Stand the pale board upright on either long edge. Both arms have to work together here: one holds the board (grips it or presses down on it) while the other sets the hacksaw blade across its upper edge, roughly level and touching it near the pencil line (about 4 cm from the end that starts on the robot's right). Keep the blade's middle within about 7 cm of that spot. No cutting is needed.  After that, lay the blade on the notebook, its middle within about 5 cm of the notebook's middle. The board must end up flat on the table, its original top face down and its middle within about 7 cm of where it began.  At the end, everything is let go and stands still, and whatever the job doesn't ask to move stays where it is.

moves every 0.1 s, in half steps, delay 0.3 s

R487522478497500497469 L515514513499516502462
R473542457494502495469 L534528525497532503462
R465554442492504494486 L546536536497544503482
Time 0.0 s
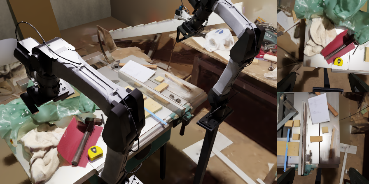C537 R553617512464586536572501570092 L425622391468589531570500572092

R469548440497508495500 L552530541499552507500
R472548443497510495500 L553526542501556508500
R471550444497512495500 L555528543502556507500
R470550446497514495500 L555530543502556507500
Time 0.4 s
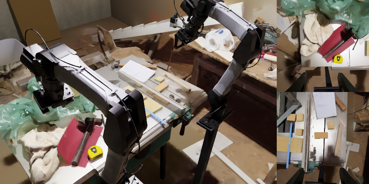C537 R548626505466589530569502572062 L429628394474591532578501562055

R470552446497514495500 L556530542502558507500
R471550447497514495500 L556530542502558507500
R471550447495514496500 L556528542502558507500
R468550447495514496500 L558528543502556507500
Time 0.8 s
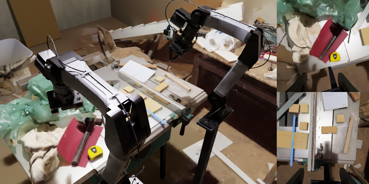C537 R542636494471592526569501572062 L437636400482592536592503539055

R464556446497514495500 L556530542503556505500
R462560445495514493500 L556530542502556504500
R464560446494514492500 L555532541502556504500
R465558448495514493500 L555536543502558504500
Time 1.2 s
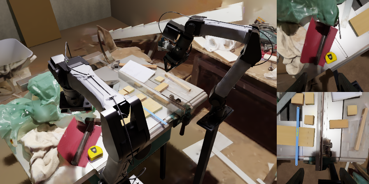C537 R536645483475594523570502571062 L445643407491592538599505511055

R464558446495512493500 L556542542499558502500
R464560444495510493500 L556542542499556502500
R464560444494510492500 L556540542499556502500
R464562444494510492500 L556540542499556502500
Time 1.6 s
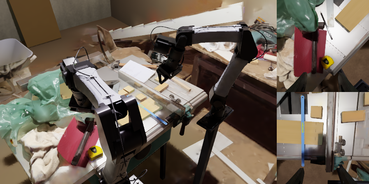C537 R529657472481596519572501570062 L455650413501593537598507480055

R462562442494510492500 L556540542499556502500
R468556445492508494500 L556540542499556502500
R473550448492508494500 L556540539500558500500
R479536459494506498500 L551538535500552500500
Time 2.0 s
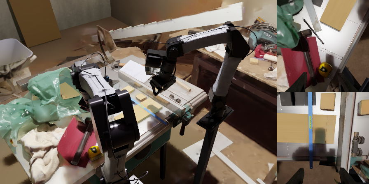C537 R523666464485598516573500568062 L462656419509594534590507457055

R483526467494506498500 L548534533500548500500
R488512480 L539524525503538500500
R492506488 L532514521504530498500
R492500491 L521504515504520498500
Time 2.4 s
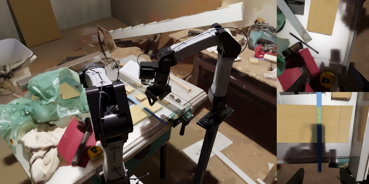C537 R519674457489598514575499567062 L469663424516595528576506435055

R492498491 L517502511503514497500
R492498491 L512498510505508497500
R492498491 L512494510505506497500
R492498494 L511494509505506497500
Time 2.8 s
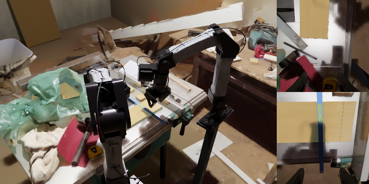C537 R519675456490599513576499565062 L472666426519595524567506426055

R493498496 L511494509505506497500
R494496498 L509494508505504497500
R494496498 L508496506
R493494499 L505496504
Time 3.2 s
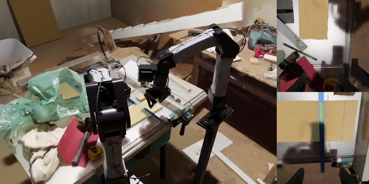C537 R518676455490599513576499565062 L473666426520595525566506425055

R494494501
R497496500
hold
hold
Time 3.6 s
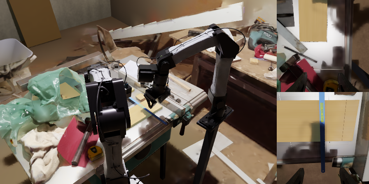C537 R518675455490599512576500565062 L474666427521594526565506424055

R499528502
R499554502
R513560503502498494500
R530568504503498487500
R526560503502498491500
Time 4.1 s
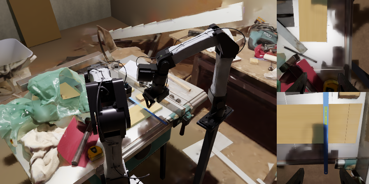C537 R515676454485598512576503565062 L474666427521594526565506424055

R524556502502498491500
R527544505502498488500
R526538503502498488500
R523536504502498491500
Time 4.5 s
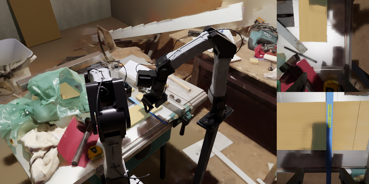C537 R514684454485598512576504565062 L474666427521594526565506424055

R523538504502498491500
R526532503502498491500
R526530503502498491500
R526532503502498491500
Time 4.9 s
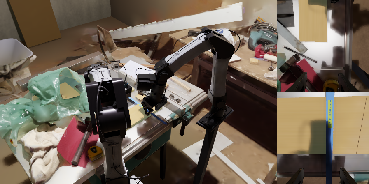C537 R515688454486598512576503565062 L474666427521594526565506424055

R526534503502498491500
R526536503502498491500
R526528503502498491500
R526522503502498491500
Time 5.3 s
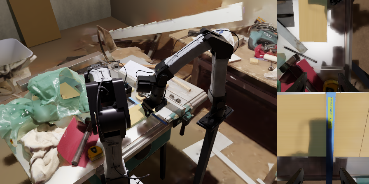C537 R515690454486598512576503565062 L474666427521594526565506424055

R526518503502498491500
R523518504502498491500
R523518504502498491500
R523518504502498491500
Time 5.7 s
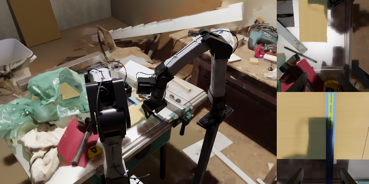C537 R515692454486598512576503565062 L474666427521594526565506424055

R520514504501498493500
R513508503
R506504502
hold
hold
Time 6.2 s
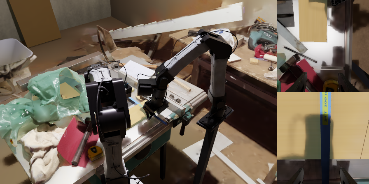C537 R517694454489599512576501565062 L474666427521594526565506424055

R502500501500502500460
R502500501500502500460
R502500501500502500466
R500500500500502500484
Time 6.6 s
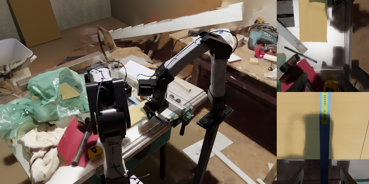C537 R518694455489599512575500566040 L474666427521594526565506424055

R500500500500502500495
hold
R500500500500502500495
hold
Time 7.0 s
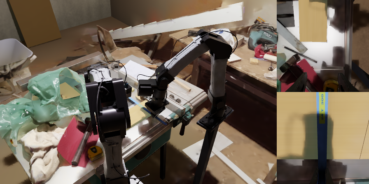C537 R518694455489599512575500566012 L474666427521594526565506424055

R500460500
R500420500
R492382501499500507490
R472356500499500520490
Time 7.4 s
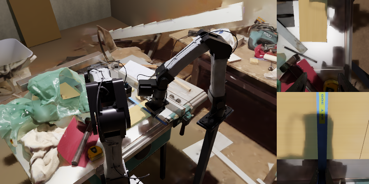C537 R518694455490599513575499566012 L474666427521594526565506424055

R497360513498500522490 L511516527
R531378526497500519490 L522534558
R569412539500498516490 L532550574496500499500
R590438549500496516490 L532566577488498498500
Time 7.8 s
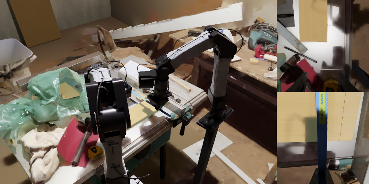C537 R523677455495599513575495566012 L474666428521594528564508424055

R614464554499494510490 L531566575488496498500
R621476554499492504490 L530562580491494498500
R608480546499488504490 L526556569491494498500
R593482539499486504490 L524554562491494498500
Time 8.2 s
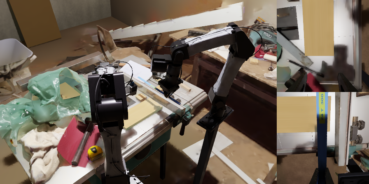C537 R535667461491599513577499564012 L480672440521594528562510422055

R566486527499486504490 L517546545493494499500
R546490517499486504490 L511538533493494499500
R520494507500486503490 L504530517493496499500
R510496501499488502490 L501524508496496499500
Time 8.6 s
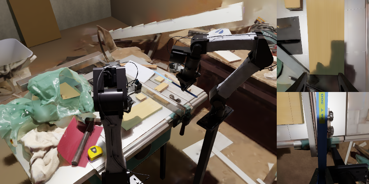C537 R555664470491599513578499563012 L484678452521594527562509422055

R501498498497492503490 L499522502496496499500
R501498498497494503490 L498524499493496499500
R501496498 L499524494491498498500
R500496497 L498524496491498498500
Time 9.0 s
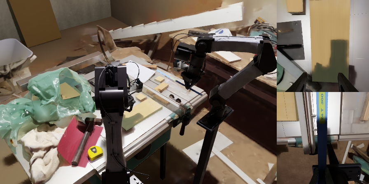C537 R559663472490599513575499566012 L485680456521594528562509422055

L500520497493498499500
L500512497
L498504499
hold
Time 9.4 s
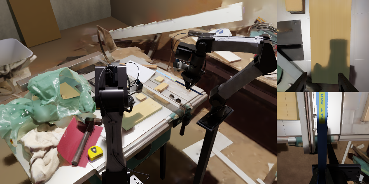C537 R559663471489599512573500568012 L485682456521594526563507422055

hold
L494506529505500504500
L488510558511500509500
L489512554509500508500
L487512559511500512500
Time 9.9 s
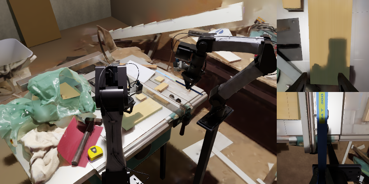C537 R559663471488599511573501568012 L485682456521594526563507423055

L486510569514502512500
L488506561514502512500
L488510561513502513500
L486512569514502514500
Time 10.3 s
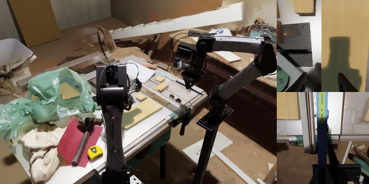C537 R559663471488599511573501568012 L483685466517594530563513424055

L491508560514504512500
L492524532506504508500
L494534516503504505500
L497540510502504504500
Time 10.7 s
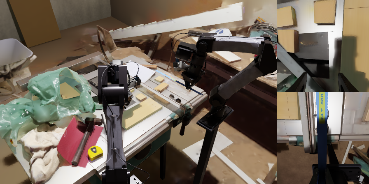C537 R559663471488599511573501568012 L481686477512592537563522426055

L499542502
L503532490
L510526479
L516524453499498504500
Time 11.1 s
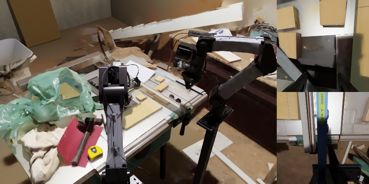C537 R559663471488599511573501568012 L480691481511591540563525426055

L522514440501494506500
L525496427502488507500
L500500500500500500500
L500500500500500500500
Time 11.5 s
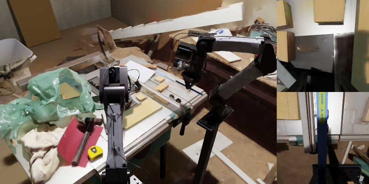C537 R559663471488599511573501568012 L481695479510592538563524426054

L497502526506504499500
L495504503
L494506495
L494506495
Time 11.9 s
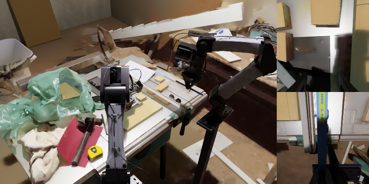C537 R559663471488599511573501568012 L482694480509591541564527428054

L496504483
L497502472500500500500
L498502465
L500496463498498499500
L502496463500496500500
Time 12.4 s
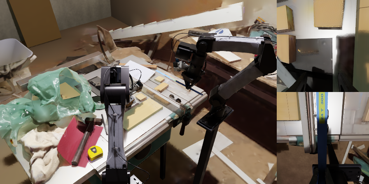C537 R559663471488599511573501568012 L482694480509590542563528428054

L504496461
L505496457497492500500
L504496454497492500500
L510496451499490502500
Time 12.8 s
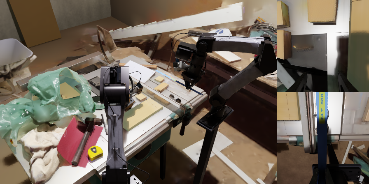C537 R559663471488599511573501568012 L483695476509590543564528428054

L515496448497490503500
L518494444497490503500
L518494444499490502500
L515494448499490502500
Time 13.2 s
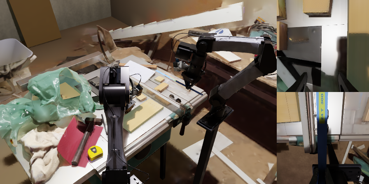C537 R559663471488599511573501568012 L482695471507590543567528431054

L514494452499490502500
L513494459500492500500
L510494469
L510494472500496500500
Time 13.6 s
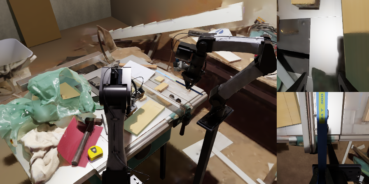C537 R559663471488599511573501568012 L484695464504591542569528433054

L510492472
L513494469500496503500
L511494468
L512492471502496501500
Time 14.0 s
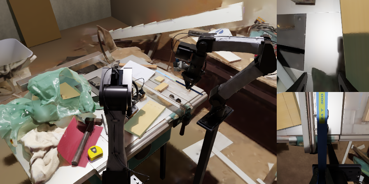C537 R559663471488599511573501568012 L485695461502591542571528436054

L508492475
L507494482
L507492485
L507492485
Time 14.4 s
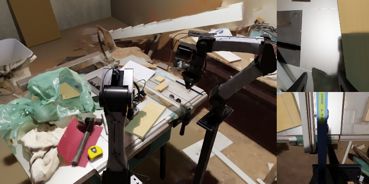C537 R559663471488599511573501568012 L486695459501591542572529437054

L506492487
L506492487
L506494490
L504494495
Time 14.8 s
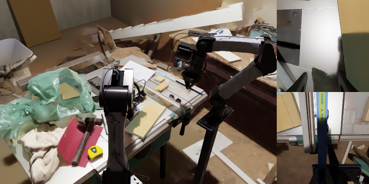C537 R559663471488599511573501568012 L486695458500591542572529437054

L501494498
L499496502
hold
hold
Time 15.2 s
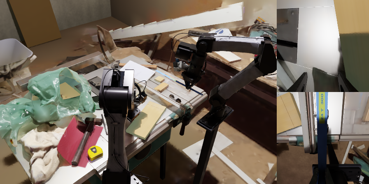C537 R559663471488599511573501568012 L487694456500591542572529437054

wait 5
L504498495502496501500
L506498490503494503500
L511498481503490505500
L513500475502488507500
L517502467502484507500
L518504463504480508500
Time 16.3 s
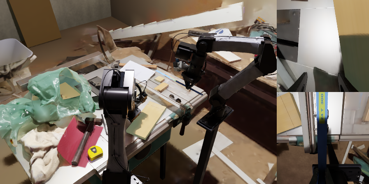C537 R559663471488599511573501568012 L488693456499590544573531439054

L519506461502478510500
L516504462504478511500
L511504468505478509500
L507504470504480508500
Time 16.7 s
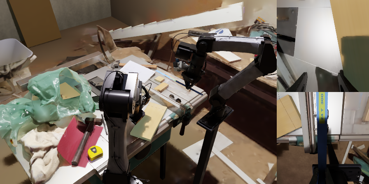C537 R559663471488599511573501568012 L492692450492588546576536445054

L495486481507478514500
L487468487510478519500
L492456485514476527500
L497450485517474533500
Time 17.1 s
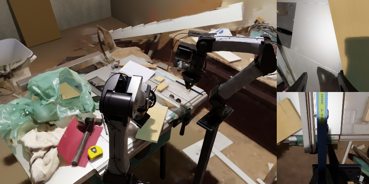C537 R559663471488599511573501568012 L494692446485586548578540452054

L522462480520478535500
L539470478522480536500
L546476479523480535500
L549480481523480535500
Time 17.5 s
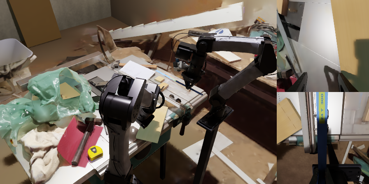C537 R559663471488599511573501568012 L496687442472581551575551459054

L554484482526478535500
L555486484527480533500
L561484486531480531500
L566484487532482530500
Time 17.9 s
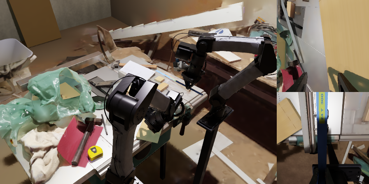C537 R559663471488599511573501568012 L506684435457572554566566465054

L569486490535484527500
L562506497536486525500
L553522505536488520500
L543532507533490517500
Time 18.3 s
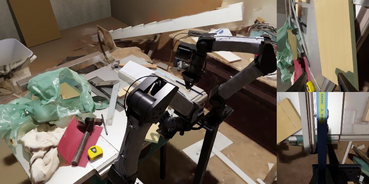C537 R559663471488599511573501568012 L516683429441559555552580471054

L528522510527494512500
L523522514523498506500
L516524516518500507500
L513528513512500510500
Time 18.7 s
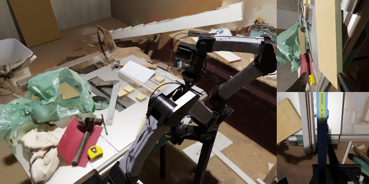C537 R559663471488599511573501568012 L524686427430544557541589481054

L509528511508502512500
L509526511508502512500
L511522509507504514500
L511524509505504512500
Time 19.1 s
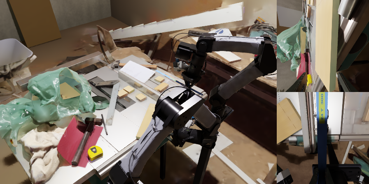C537 R559663471488599511573501568012 L525689428428539558540591488054

L511526509505504512500
L508520509505504509500
L506516508504504508500
L506510508504504508500
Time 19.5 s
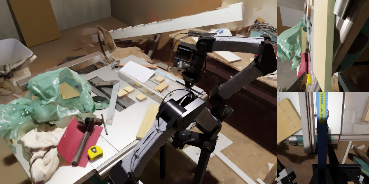C537 R559663471488599511573501568012 L526691428427536558537592490054

L506510508504504508500
L506510508502504507500
L505512507501504508500
L505510504501504508500
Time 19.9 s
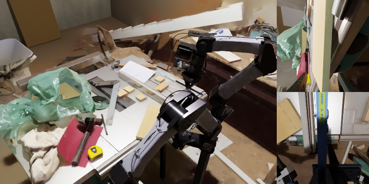C537 R559663471488599511573501568012 L526692428426535558537593491054

L503504503
L503500503
hold
hold
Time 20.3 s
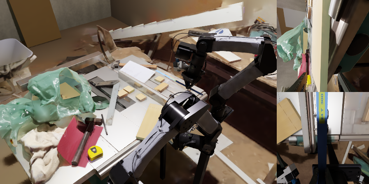C537 R559663471488599511573501568012 L526694429426532559533594491054

hold
hold
hold
L483506496498504499500
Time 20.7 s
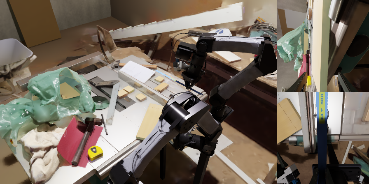C537 R559663471488599511573501568012 L527693429426531560533594491054

L467508493498510499500
L462502489496510505500
L463480498495508506500
L471478507
L467480509
L470480508
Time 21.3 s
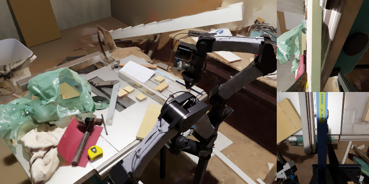C537 R559663471488599511573501568012 L523698427429532563533594490054

L472480508
L477482509
L477482509
L472484508
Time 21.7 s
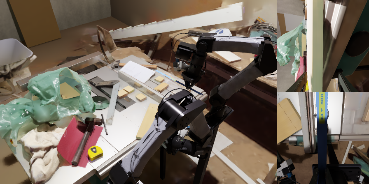C537 R559663471488599511573501568012 L520698428430532564532594489054

L472484508
L476480506
L482478506
L488478505
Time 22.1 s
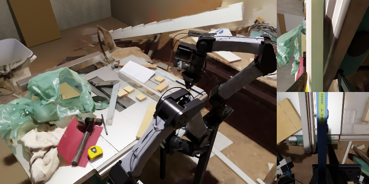C537 R559663471488599511573501568012 L518699428430532564532594488054

L491480505
L489480504
L489480504
L492484504
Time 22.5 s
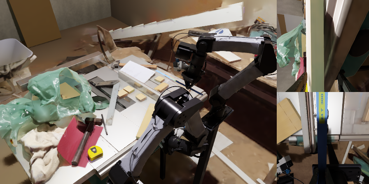C537 R559663471488599511573501568012 L517699429430532564531594487054

L495490503
L497498500
hold
hold
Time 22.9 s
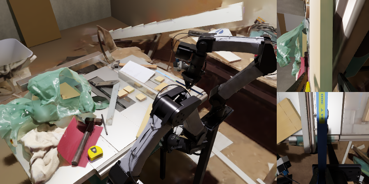C537 R559663471488599511573501568012 L516697429430532564532594488054

hold
L500500500500502500460
L500500500500502500460
L500498500500500500466
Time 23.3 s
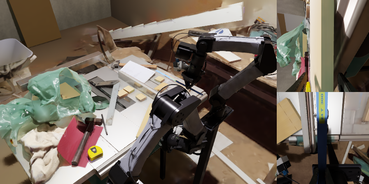C537 R559663471488599511573501568012 L515697429430532564532594488054

L501510498498498496476
L501512498498498496477
L501514498497496495477
L503516497496496492479
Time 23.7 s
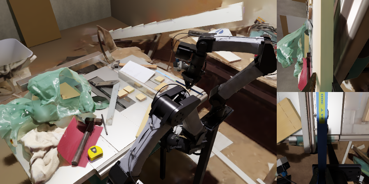C537 R559663471488599511573501568012 L515695430431529566529595489023

L504522495495494488481
L505526494493494486481
L505526494493494486482
L505514494493494486490
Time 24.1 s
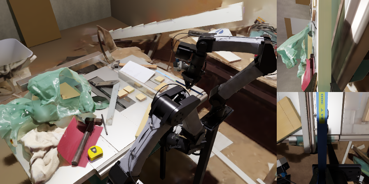C537 R559663471488599511573501568012 L515693430431525568525596490019

L502502494493492486490
L501488496494492485490
L499478494493494486484
L491462498485500474484
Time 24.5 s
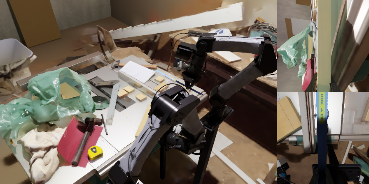C537 R559663471488599511573501568012 L514692430431525568525596490017

L483446499479508466484
L476438501470516467490
L477440502465524473490
L479454500462528476490
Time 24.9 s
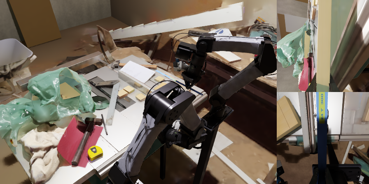C537 R559663471488599511573501568012 L514688430433536565538592489016

L482466500462530474490
L486474501465530471490
L490480502467530467490
L494486501468530463490
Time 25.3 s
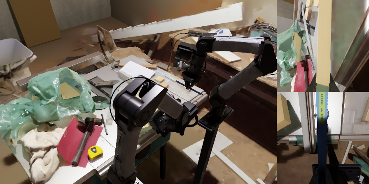C537 R559663471488599511573501568012 L509678431449558563556578474016

L497490500469530459490
L500494500471530457490
L504498498469530456490
L508500499470532454490
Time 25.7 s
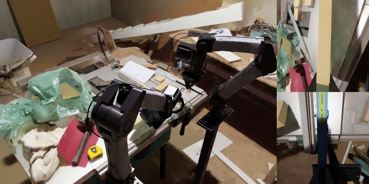C537 R559663471488599511573501568012 L504673431467575557566561457016

L513496506473532451490
L519496505474534450490
L526498503477536452490
L533500504481534458490
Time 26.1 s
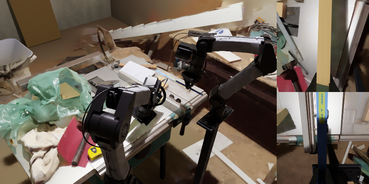C537 R559663471488599511573501568012 L498674431487588546574539445016

L533504507484532463490
L529504512485528464490
L524506509485526464490
L524504509487522466490
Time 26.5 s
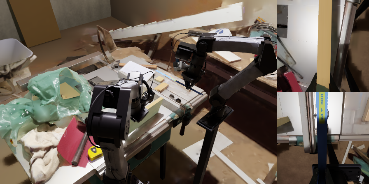C537 R559663471488599511573501568012 L496674430508593536574518436016

L528500507492520475490
L530498507497516482490
L529494509499514486490
L525494511499510489490
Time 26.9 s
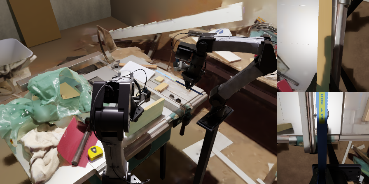C537 R559663471488599511573501568012 L496676430523593527571503430016

L524494512499508489490
L519492511501506490490
L514492509501504493490
L510492506502502494490
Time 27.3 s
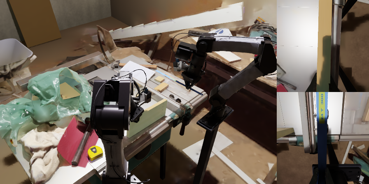C537 R559663471488599511573501568012 L497676430526593525569500428016

L505496504
hold
hold
hold
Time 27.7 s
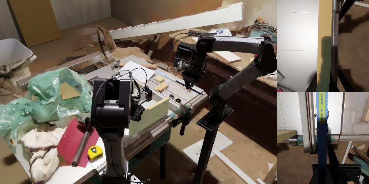C537 R559663471488599511573501568012 L499676431530592525567498426016

hold
R485502474 L499504502502500501507
R469504450 L499510502
R463504441 L497512500
R458502441502508501490 L497518495500498500500
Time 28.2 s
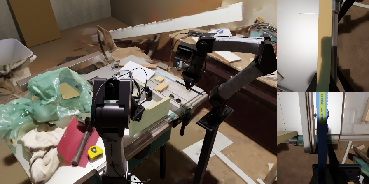C537 R558663471488599512573501569012 L499675431531592525567497426016

R453502437503510503490 L496524492
R455502442502512504490 L497528487
R457504446502512504490 L497532482493498499500
R462506452500512503490 L497534482493496499500
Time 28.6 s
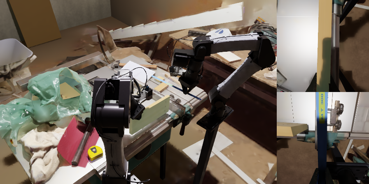C537 R553664461490599511569499572012 L499675433531591528567500426016

R465506455500510503490 L497532482493496499500
R471504463500508503490 L495530481493496499500
R473508473500506503490 L497528482493498499500
R477510478 L497524482493498499500
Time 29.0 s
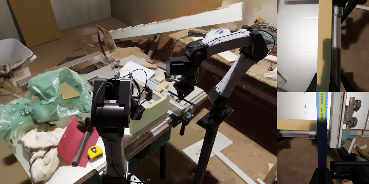C537 R547666451490599511571499570012 L499677434531590529567501426016

R481512482 L497522482493498499500
R483510483 L497522482493496499500
R483508486 L497522482493496499500
R485510487 L496516486493498499500
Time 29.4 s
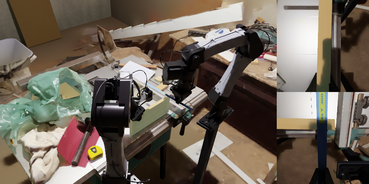C537 R544667448490599511573500569012 L499677434531590529567501426016

R483508486 L495508493
R487506487 L495506496
R491504489 L498504496
R492502494 L498504496
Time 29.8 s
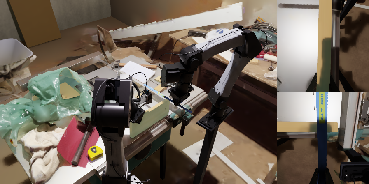C537 R542669446490599511573500568012 L499679432532591528567499426016

R492500494 L498504496
R494500495 L498504496
R494500495 L498504496
R495500496 L498504496
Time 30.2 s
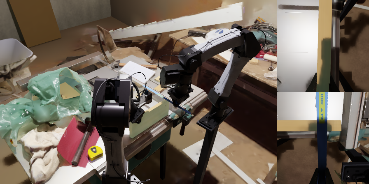C537 R541669445490599511574500568012 L499679432532591527568498426016

R497500497 L498504496
L497504497
L497504497
L498504499
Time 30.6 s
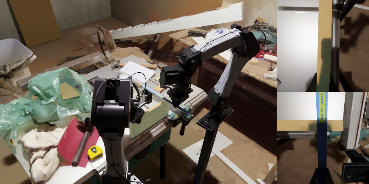C537 R541669445489599512573500568012 L499679432532591527568498427016

L498504499
L498502499
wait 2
R500508497 L498506499
R502516494 L498510499
R507522495 L498510499
R513528497 L498508499
R520532501504502493490 L498508499
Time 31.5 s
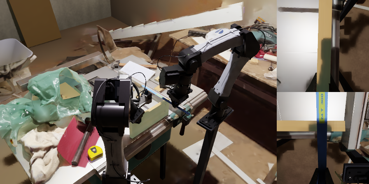C537 R540669444488599512573501568012 L499680432532591527568498427016

R522534502504504493490 L498508499
R522532502504504493490 L498508499
R520532504504504493490 L500508497
R520528504504502493490 L500508497
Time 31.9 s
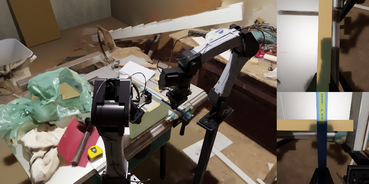C537 R538671443486598511573503569012 L499680432532591527568498427016

R520522507504502493490 L498508499
R519518508504500493490 L500508497
R519518508504500493490 L500508497
R519518508504500493490 L498508499
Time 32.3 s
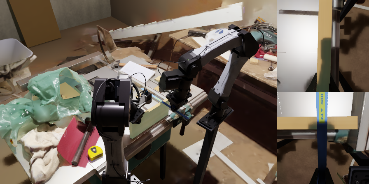C537 R539673442486598511574503568012 L499680432532591527568498427016

R519518508504500493490 L500508497
R513514506 L500508497
R510510503 L500508497
R510510503 L500508497
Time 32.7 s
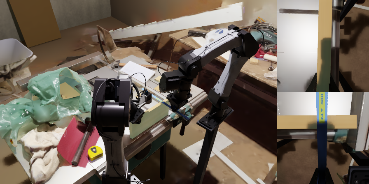C537 R540674442487598512574502568012 L499680432532591527568498427016

R512508502 L498508499
R510508501 L500508497
R510508501 L500508497
R508508499 L500508497
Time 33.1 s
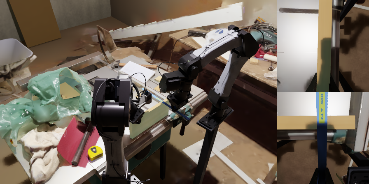C537 R540674443487598513573501568012 L499680432532591527568498427016

R508508499 L500508497
R508508499 L500508497
R508508499 L500508497
R508506499 L500508497
R508506499 L500508497
R508506499 L498508499
R506506499 L498508499
R507506498 L498508499
R507506498 L500508497
R513478506 L500508497
R519450511 L500508497
R520440532 L500508497
R500430547491500514490 L500508497
R488432552492498519490 L498506499
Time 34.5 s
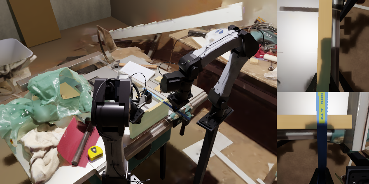C537 R543674444491598515573497568012 L499680432532591527568498427016

R487442559495492519490 L498506499
R486452567497488516490 L500508497
R490458578498488514490 L500508497
R489464554500486513490 L498506499
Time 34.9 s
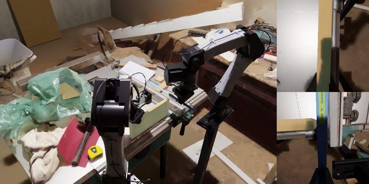C537 R549669453495599513577495564012 L499680432532591527568498427016

R478468555501482511490 L500506497
R466472566501484511490 L500506497
R460472582503486513490 L500508497
R457468561504484514490 L498506499
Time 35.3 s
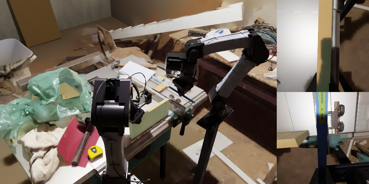C537 R550667463494599512578497563012 L499680432532591527568498427016

R448466559506484515490 L500506497
R438466568506486515490 L498506499
R431468583506488515490 L498506499
R445468563506488515490 L500506497
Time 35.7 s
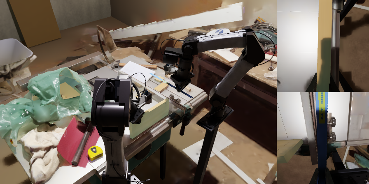C537 R548668473495599511577497564012 L499680432532591527568498427016

R445466563506488515490 L498506499
R438466571508490515490 L500506497
R427468587508490515490 L500506497
R444468568508490515490 L498506499
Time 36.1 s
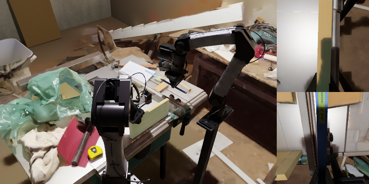C537 R542669483494599509575498566012 L499680432532591527568498427016

R445466569508492515490 L498506499
R440464578508492515490 L500506497
R430466593508492515490 L500506497
R445468572510492513490 L498506499
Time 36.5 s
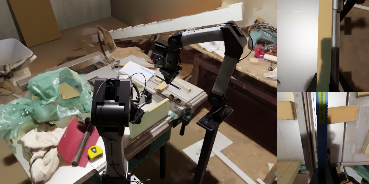C537 R537670492494599510575498566012 L499680432532591527568498427016

R445468572510492513490 L500506497
R440466581510492513490 L500506497
R433466595511494515490 L498506499
R447468573510494513490 L498506499
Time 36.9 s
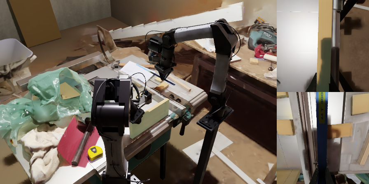C537 R530670503493599510574499567012 L499680432532591527568498427016

R447468573510494513490 L500506497
R441466583510494513490 L498506499
R436468595510494513490 L498506499
R454470574509494511490 L500506497
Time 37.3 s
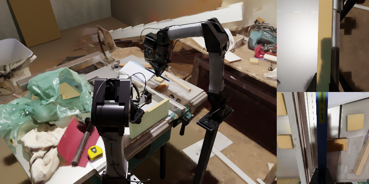C537 R525671512492599511574499568012 L499680432532591527568498427016

R455474572509494511490 L500506497
R452478580508494512490 L500506497
R445484594508494512490 L500506497
R461484572508496509490 L500506497
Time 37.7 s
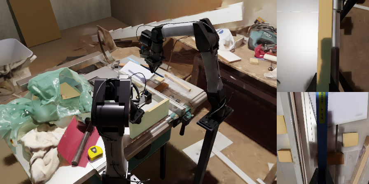C537 R518671523491599511573499568012 L499680432532591527568498427016

R465494567509494511490 L498506499
R465502570509494511490 L498506499
R461516584509496511490 L500506497
R468508570509496511490 L500506497
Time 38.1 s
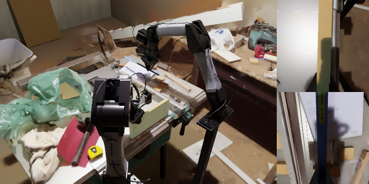C537 R513674532490599511573500568012 L499680432532591527568498427016

R470510564509496511490 L498506499
R467504561511494512490 L498506499
R466506566511496512490 L498506499
R474506559509496511490 L498506499
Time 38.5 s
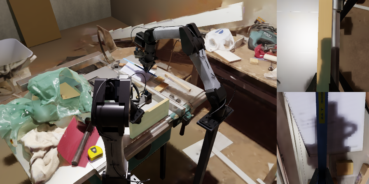C537 R511682540490599511573500569012 L499680432532591527568498427016

R476496550509496511490 L500506497
R477490543511496512490 L500506497
R478486536511496512490 L498506499
R480488530509496511490 L500506497
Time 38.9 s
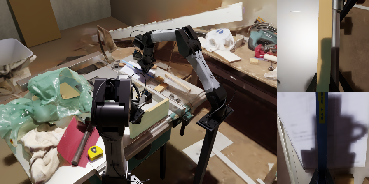C537 R508689545490599511573500569012 L499680432532591527568498427016

R485494527506496508490 L500506497
R488500524506496508490 L500506497
R489504522505498507490 L500506497
R493504520505498507490 L498506499
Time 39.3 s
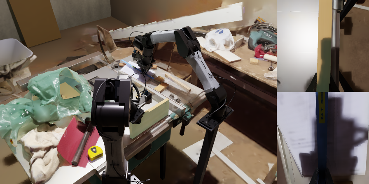C537 R507690547488598513572500569012 L499680432532591527568498427016

R495500519503498505490 L498506499
R496496517503498505490 L498506499
R495490519505498504490 L498506499
R493488518505498504490 L500506497
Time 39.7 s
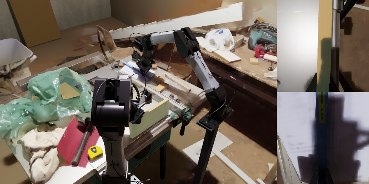C537 R506692548487598514572500569012 L499680432532591527568498427016

R493488518506498505490 L500506497
R495488519506498505490 L498506499
R493488518505498504490 L500506497
R497488513 L500506497
R494488510 L500506497
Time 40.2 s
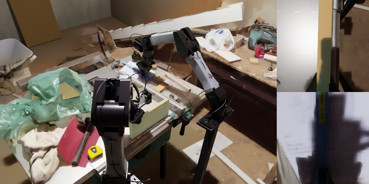C537 R506693548486598514572500570012 L499680432532591527568498427016

R492488506 L498506499
R495490503 L498506499
R496494502 L500506497
L500506497
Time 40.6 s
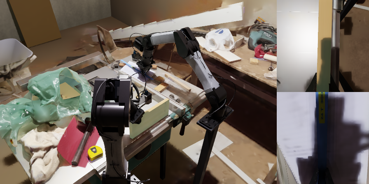C537 R506692550486598515571500570012 L499680432532591527568498427016

L500506497
L498506499
L498506499
L500506497
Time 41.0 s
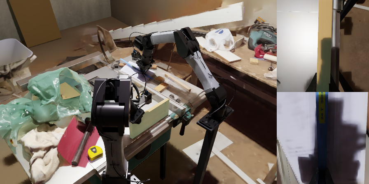C537 R506691550485598515571500570012 L499680432532591527568498427016

R500502500500500500521 L500506497499500502490
R500500500500500500520 L498506499
R500500500500500500515 L498506499
L500506497
L498506499
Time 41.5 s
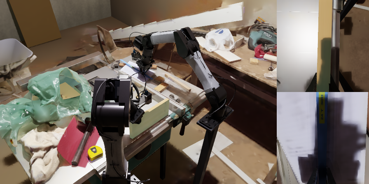C537 R505691550485598515571500570024 L499680432532591527568498427016

L498506499
R500472497 L500506497
R501444496 L498506499
R504426483505500507500 L498506499
R507420467511500512500 L500506497
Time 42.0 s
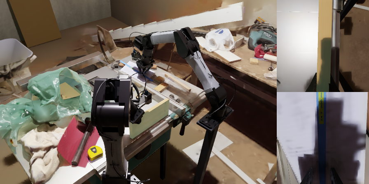C537 R506691550485598515571500570031 L499680432532591527568498427016

R514414452511500512500 L498506499
R517404442514502514500 L498506499
R514410433516502516500 L498506499
R517422423513502513500 L500506497
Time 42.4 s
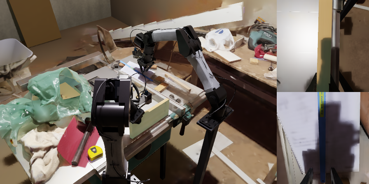C537 R508685547485598515571500570031 L499680432532591527568498427016

R525442417512502510500 L500506497
R531458413512504510500 L498506499
R537470409512504510500 L498506499
R529476438510504506500 L500506497
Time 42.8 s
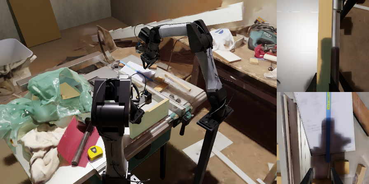C537 R511674538478595521571501571031 L499680432532591527568498427016

R532480440510506506500 L500506497
R535488436512506507500 L500506497
R545490415512506507500 L498506499
R533484439510504506500 L498506499
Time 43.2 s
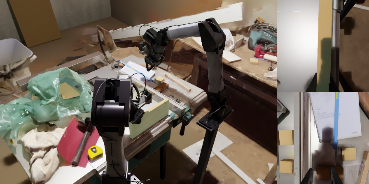C537 R514670526472593525570502571031 L499680432532591527568498427016

R533484442512506507500 L498506499
R537492437512506507500 L500506497
R545496418512506507500 L500506497
R532490443512508507500 L500506497
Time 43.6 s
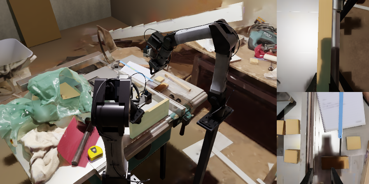C537 R519669515469591528570502571031 L499680432532591527568498427016

R535492446512508507500 L495506503493500496490
R540498440512508507500 L491504508485500490490
R548500423512508507500 L488502514480500483490
R535494449512510507500 L491502514486500488490
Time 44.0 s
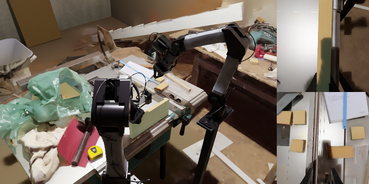C537 R523668504465588533570502571031 L499680432532591527568497427016

R537496453512512507500 L491502514487500487490
R545504443512512507500 L488502514483500486490
R552504429514510509500 L486502517480500483490
R543502455512512507500 L491502514486502488490
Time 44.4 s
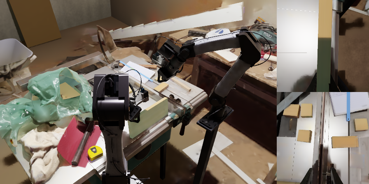C537 R527667494461585536569501572031 L498680433539590520568486428016

R542502459512514507500 L491502514487502487490
R545506452512514507500 L489504517485502487490
R551504436514512512500 L486506520482502485490
R538500464513516513500 L490504515488502490490
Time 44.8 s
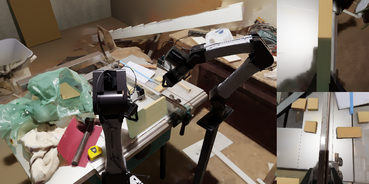C537 R532666482458582539569501573031 L496680435548587511566472431016

R534502469514520514500 L490504515489504491490
R535506459514520514500 L487506518486504488490
R537506443516518516500 L485506521483504486490
R524500471513520519500 L487504518491504492490
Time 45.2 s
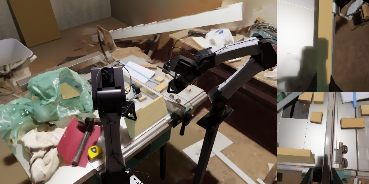C537 R537667471455580541567500574031 L495680436555583503564460434016

R499502473511522525500 L487504518492504494490
R483510465511520525500 L486506520489504491490
R477514447512516523500 L484508523486504488490
R457512448511514525500 L486506520492504494490
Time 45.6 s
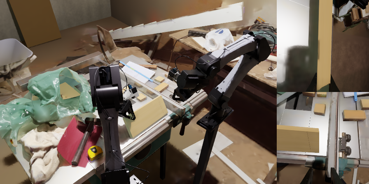C537 R541668460455577546568497573031 L494681438564577494559447440016

R442508451507514529500 L489502517
R433508455507510529500 L491500514506504505490
R455502473508508522500 L491500514505504507490
R456502471507504519500 L490500512505504507490
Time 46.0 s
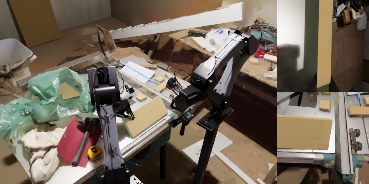C537 R538674451455573551570493571031 L493682439570571488554437445016

R447504464509504520500 L491500514506504508490
R438512453510502519500 L491500511505504507490
R456504468510502516500 L492498509505504507490
R456502468509502518500 L495500506503502505490
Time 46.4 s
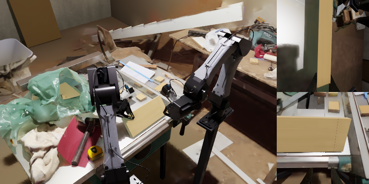C537 R528679443452569554573496569031 L493682439570570488554437445016

R447504461507500519500 L496500502
R437512450510500519500
R457504467510500516500
R456504468510500516500
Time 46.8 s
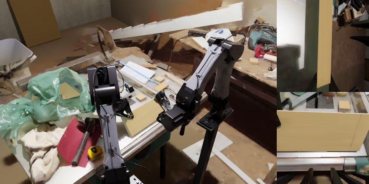C537 R521682437451567556573496568031 L492682440569572488554438443016

R452504467509500518500
R449510465509500518500
R461506472508500515500
R468504489507500514500
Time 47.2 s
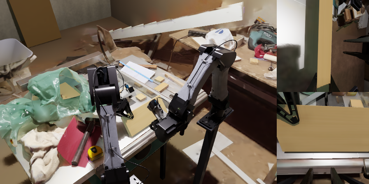C537 R513687431450564558573496568031 L492682440569572488554438443016

R472502500507500514500
R478502510507500511500
R483498514509500508500
R486496520509500508500
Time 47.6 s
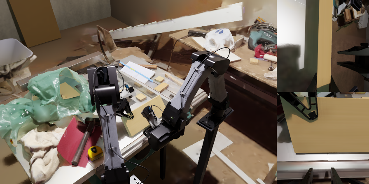C537 R506691426447562558574499568031 L492682440569572488554438443016

R486498523510500506500
R488500524510500506500
R493502528513500503500
R497504529512500502500
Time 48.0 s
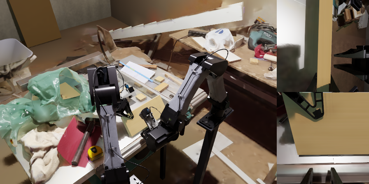C537 R504693426446561557573501568031 L492682440569572488554438443016

R501500527512500502500
R507500526513500500500
R509500523513500500500
R510500522512500502500
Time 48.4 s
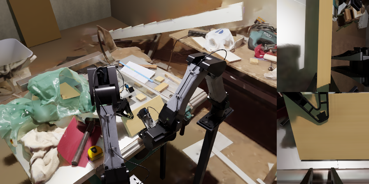C537 R501694426445561557573502568031 L492682440569572488554438443016

R510500522512502502500
R510498522512502502500
R506496518509502502500
R504496514506502502500
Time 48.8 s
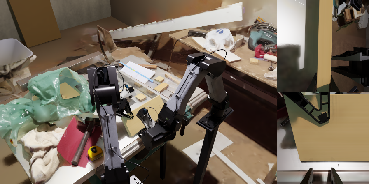C537 R502694427445561557573501569031 L492682440568572488554439443016

R504496508
R500496503
hold
hold
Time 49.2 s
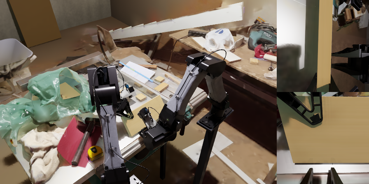C537 R502694429445558560573499568031 L492682440568572488554439442016

hold
R496498502 L505504507498504506540
R493498505 L510506516498508512540
R493498505 L510508522498508509531
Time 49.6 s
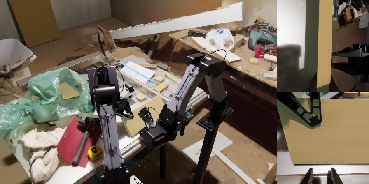C537 R502694430445557561573499568031 L492682440568572488554439442016

R495498503 L522510524500508500507
R495498503 L523518519497508495500
R495498503 L523522516497508495500
R495498503 L526522516497508495500
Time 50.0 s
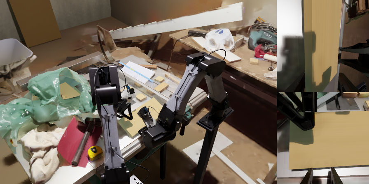C537 R502694431445557561574499567031 L487686442554583485562449440059

R493498502 L528522513498510493500
R493496499 L531512510497506487500
R496496499 L531504513498502480500
R497496497 L527496520499500476500
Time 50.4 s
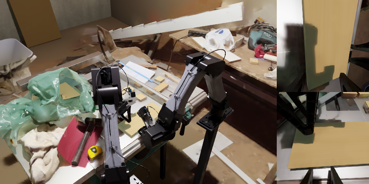C537 R501694431445557561574499567031 L484691443543588480563455437061

R497496497 L528492523501500474500
R497496497 L527492517499498473500
R497496497 L528492513499498473500
R497498497 L528492513500500472500
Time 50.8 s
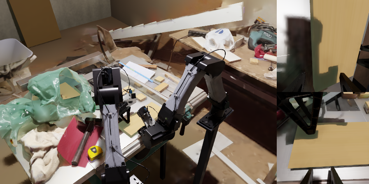C537 R501694432445557561574498568031 L483693446538590479564458436061

R498498499 L525492513499500470500
L524492515499498470500
L527492512500498472500
L530492507500498472500
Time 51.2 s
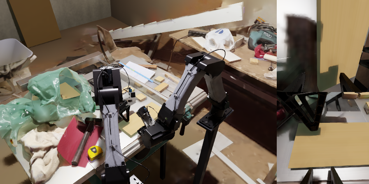C537 R501694432445557561573498568031 L482693448537590479564458436061

L534490503499498470500
L534492503499498470500
L536492501499498470500
L536492501499498470500
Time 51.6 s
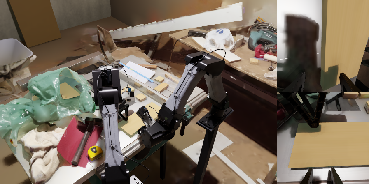C537 R501694432445558561573498568031 L481693449537590479564458436061

L535492505500498472500
L533490507503496474500
L530492507502496478500
L527492505501496483500
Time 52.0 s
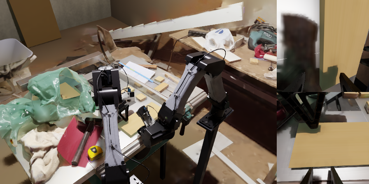C537 R501694432445558560573499568031 L481694449539589477562456436061

L520494504500496487500
L514494502501496490500
L509494502
L504496501
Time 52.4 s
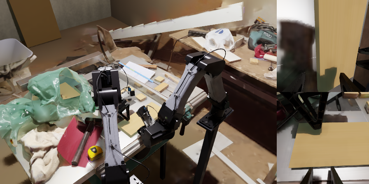C537 R501694432445558560573499568031 L483693449545586478560452436061

hold
hold
hold
R515488489 L497484500508500506500
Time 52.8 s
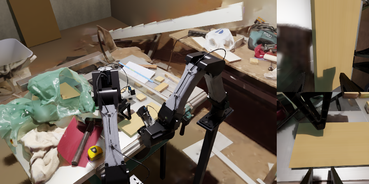C537 R501694432445558560573499568031 L485692450549584479558450436061

R531478479 L497468500515498510500
R554454498493500496500 L496446492523496514500
R568434512483500496500 L496422486528496516500
R580420538475502489500 L495402475533494514500
R584422546472502484500 L494398464534494513500
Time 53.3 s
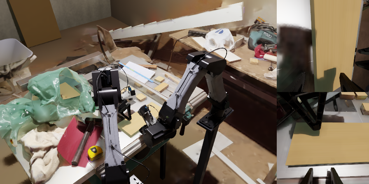C537 R504692432447558561573496568031 L485692449549585480559451435061

R585430551473500480500 L496400452532494511500
R586434556474500475500 L494404451531492510500
R586436556473498473500 L491408448531492510500
R586436553473496473500 L488410449531492510500
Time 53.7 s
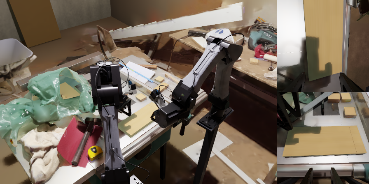C537 R518676439449567554574501568031 L485679445545589496562466429061

R555466528481494479500 L490438465522492508500
R522492502487492487500 L491466482512494507500
R502508488496494489500 L494492492503496505500
R499508492499496492500 L494502492501496506500
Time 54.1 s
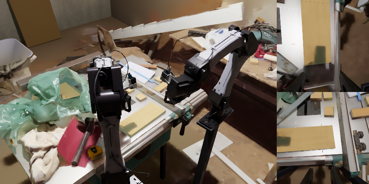C537 R532663450458578546575502566031 L485665438542590511564479426061

R499504494501498493500 L494502492502496504500
R499504494501498493500 L494502492
R497502495 L495496496
R494498495 L496490499
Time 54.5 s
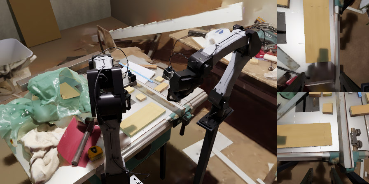C537 R534662450460581542574502567031 L485663437541590514565482426061

R495496496 L497490500
R496496499 L498496499
hold
hold
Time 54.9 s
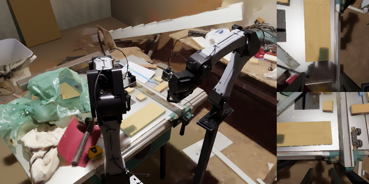C537 R534663450461582542573500568031 L484663436539591515566484427061

hold
hold
hold
hold
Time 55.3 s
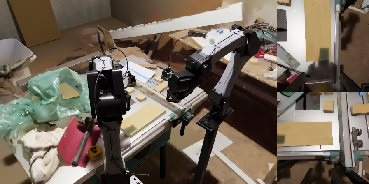C537 R534663450461582542573500568031 L484662436539591516566484427061

hold
hold
hold
hold
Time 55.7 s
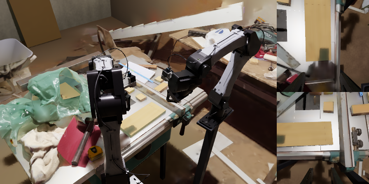C537 R534663450461582542573500568031 L484662436539591516566484427061

hold
hold
hold
hold
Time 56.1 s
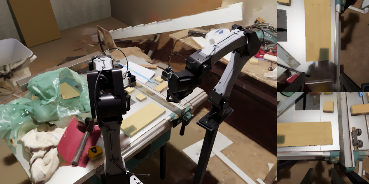C537 R534663450461582542573500568031 L484662436539591516566484427061

done
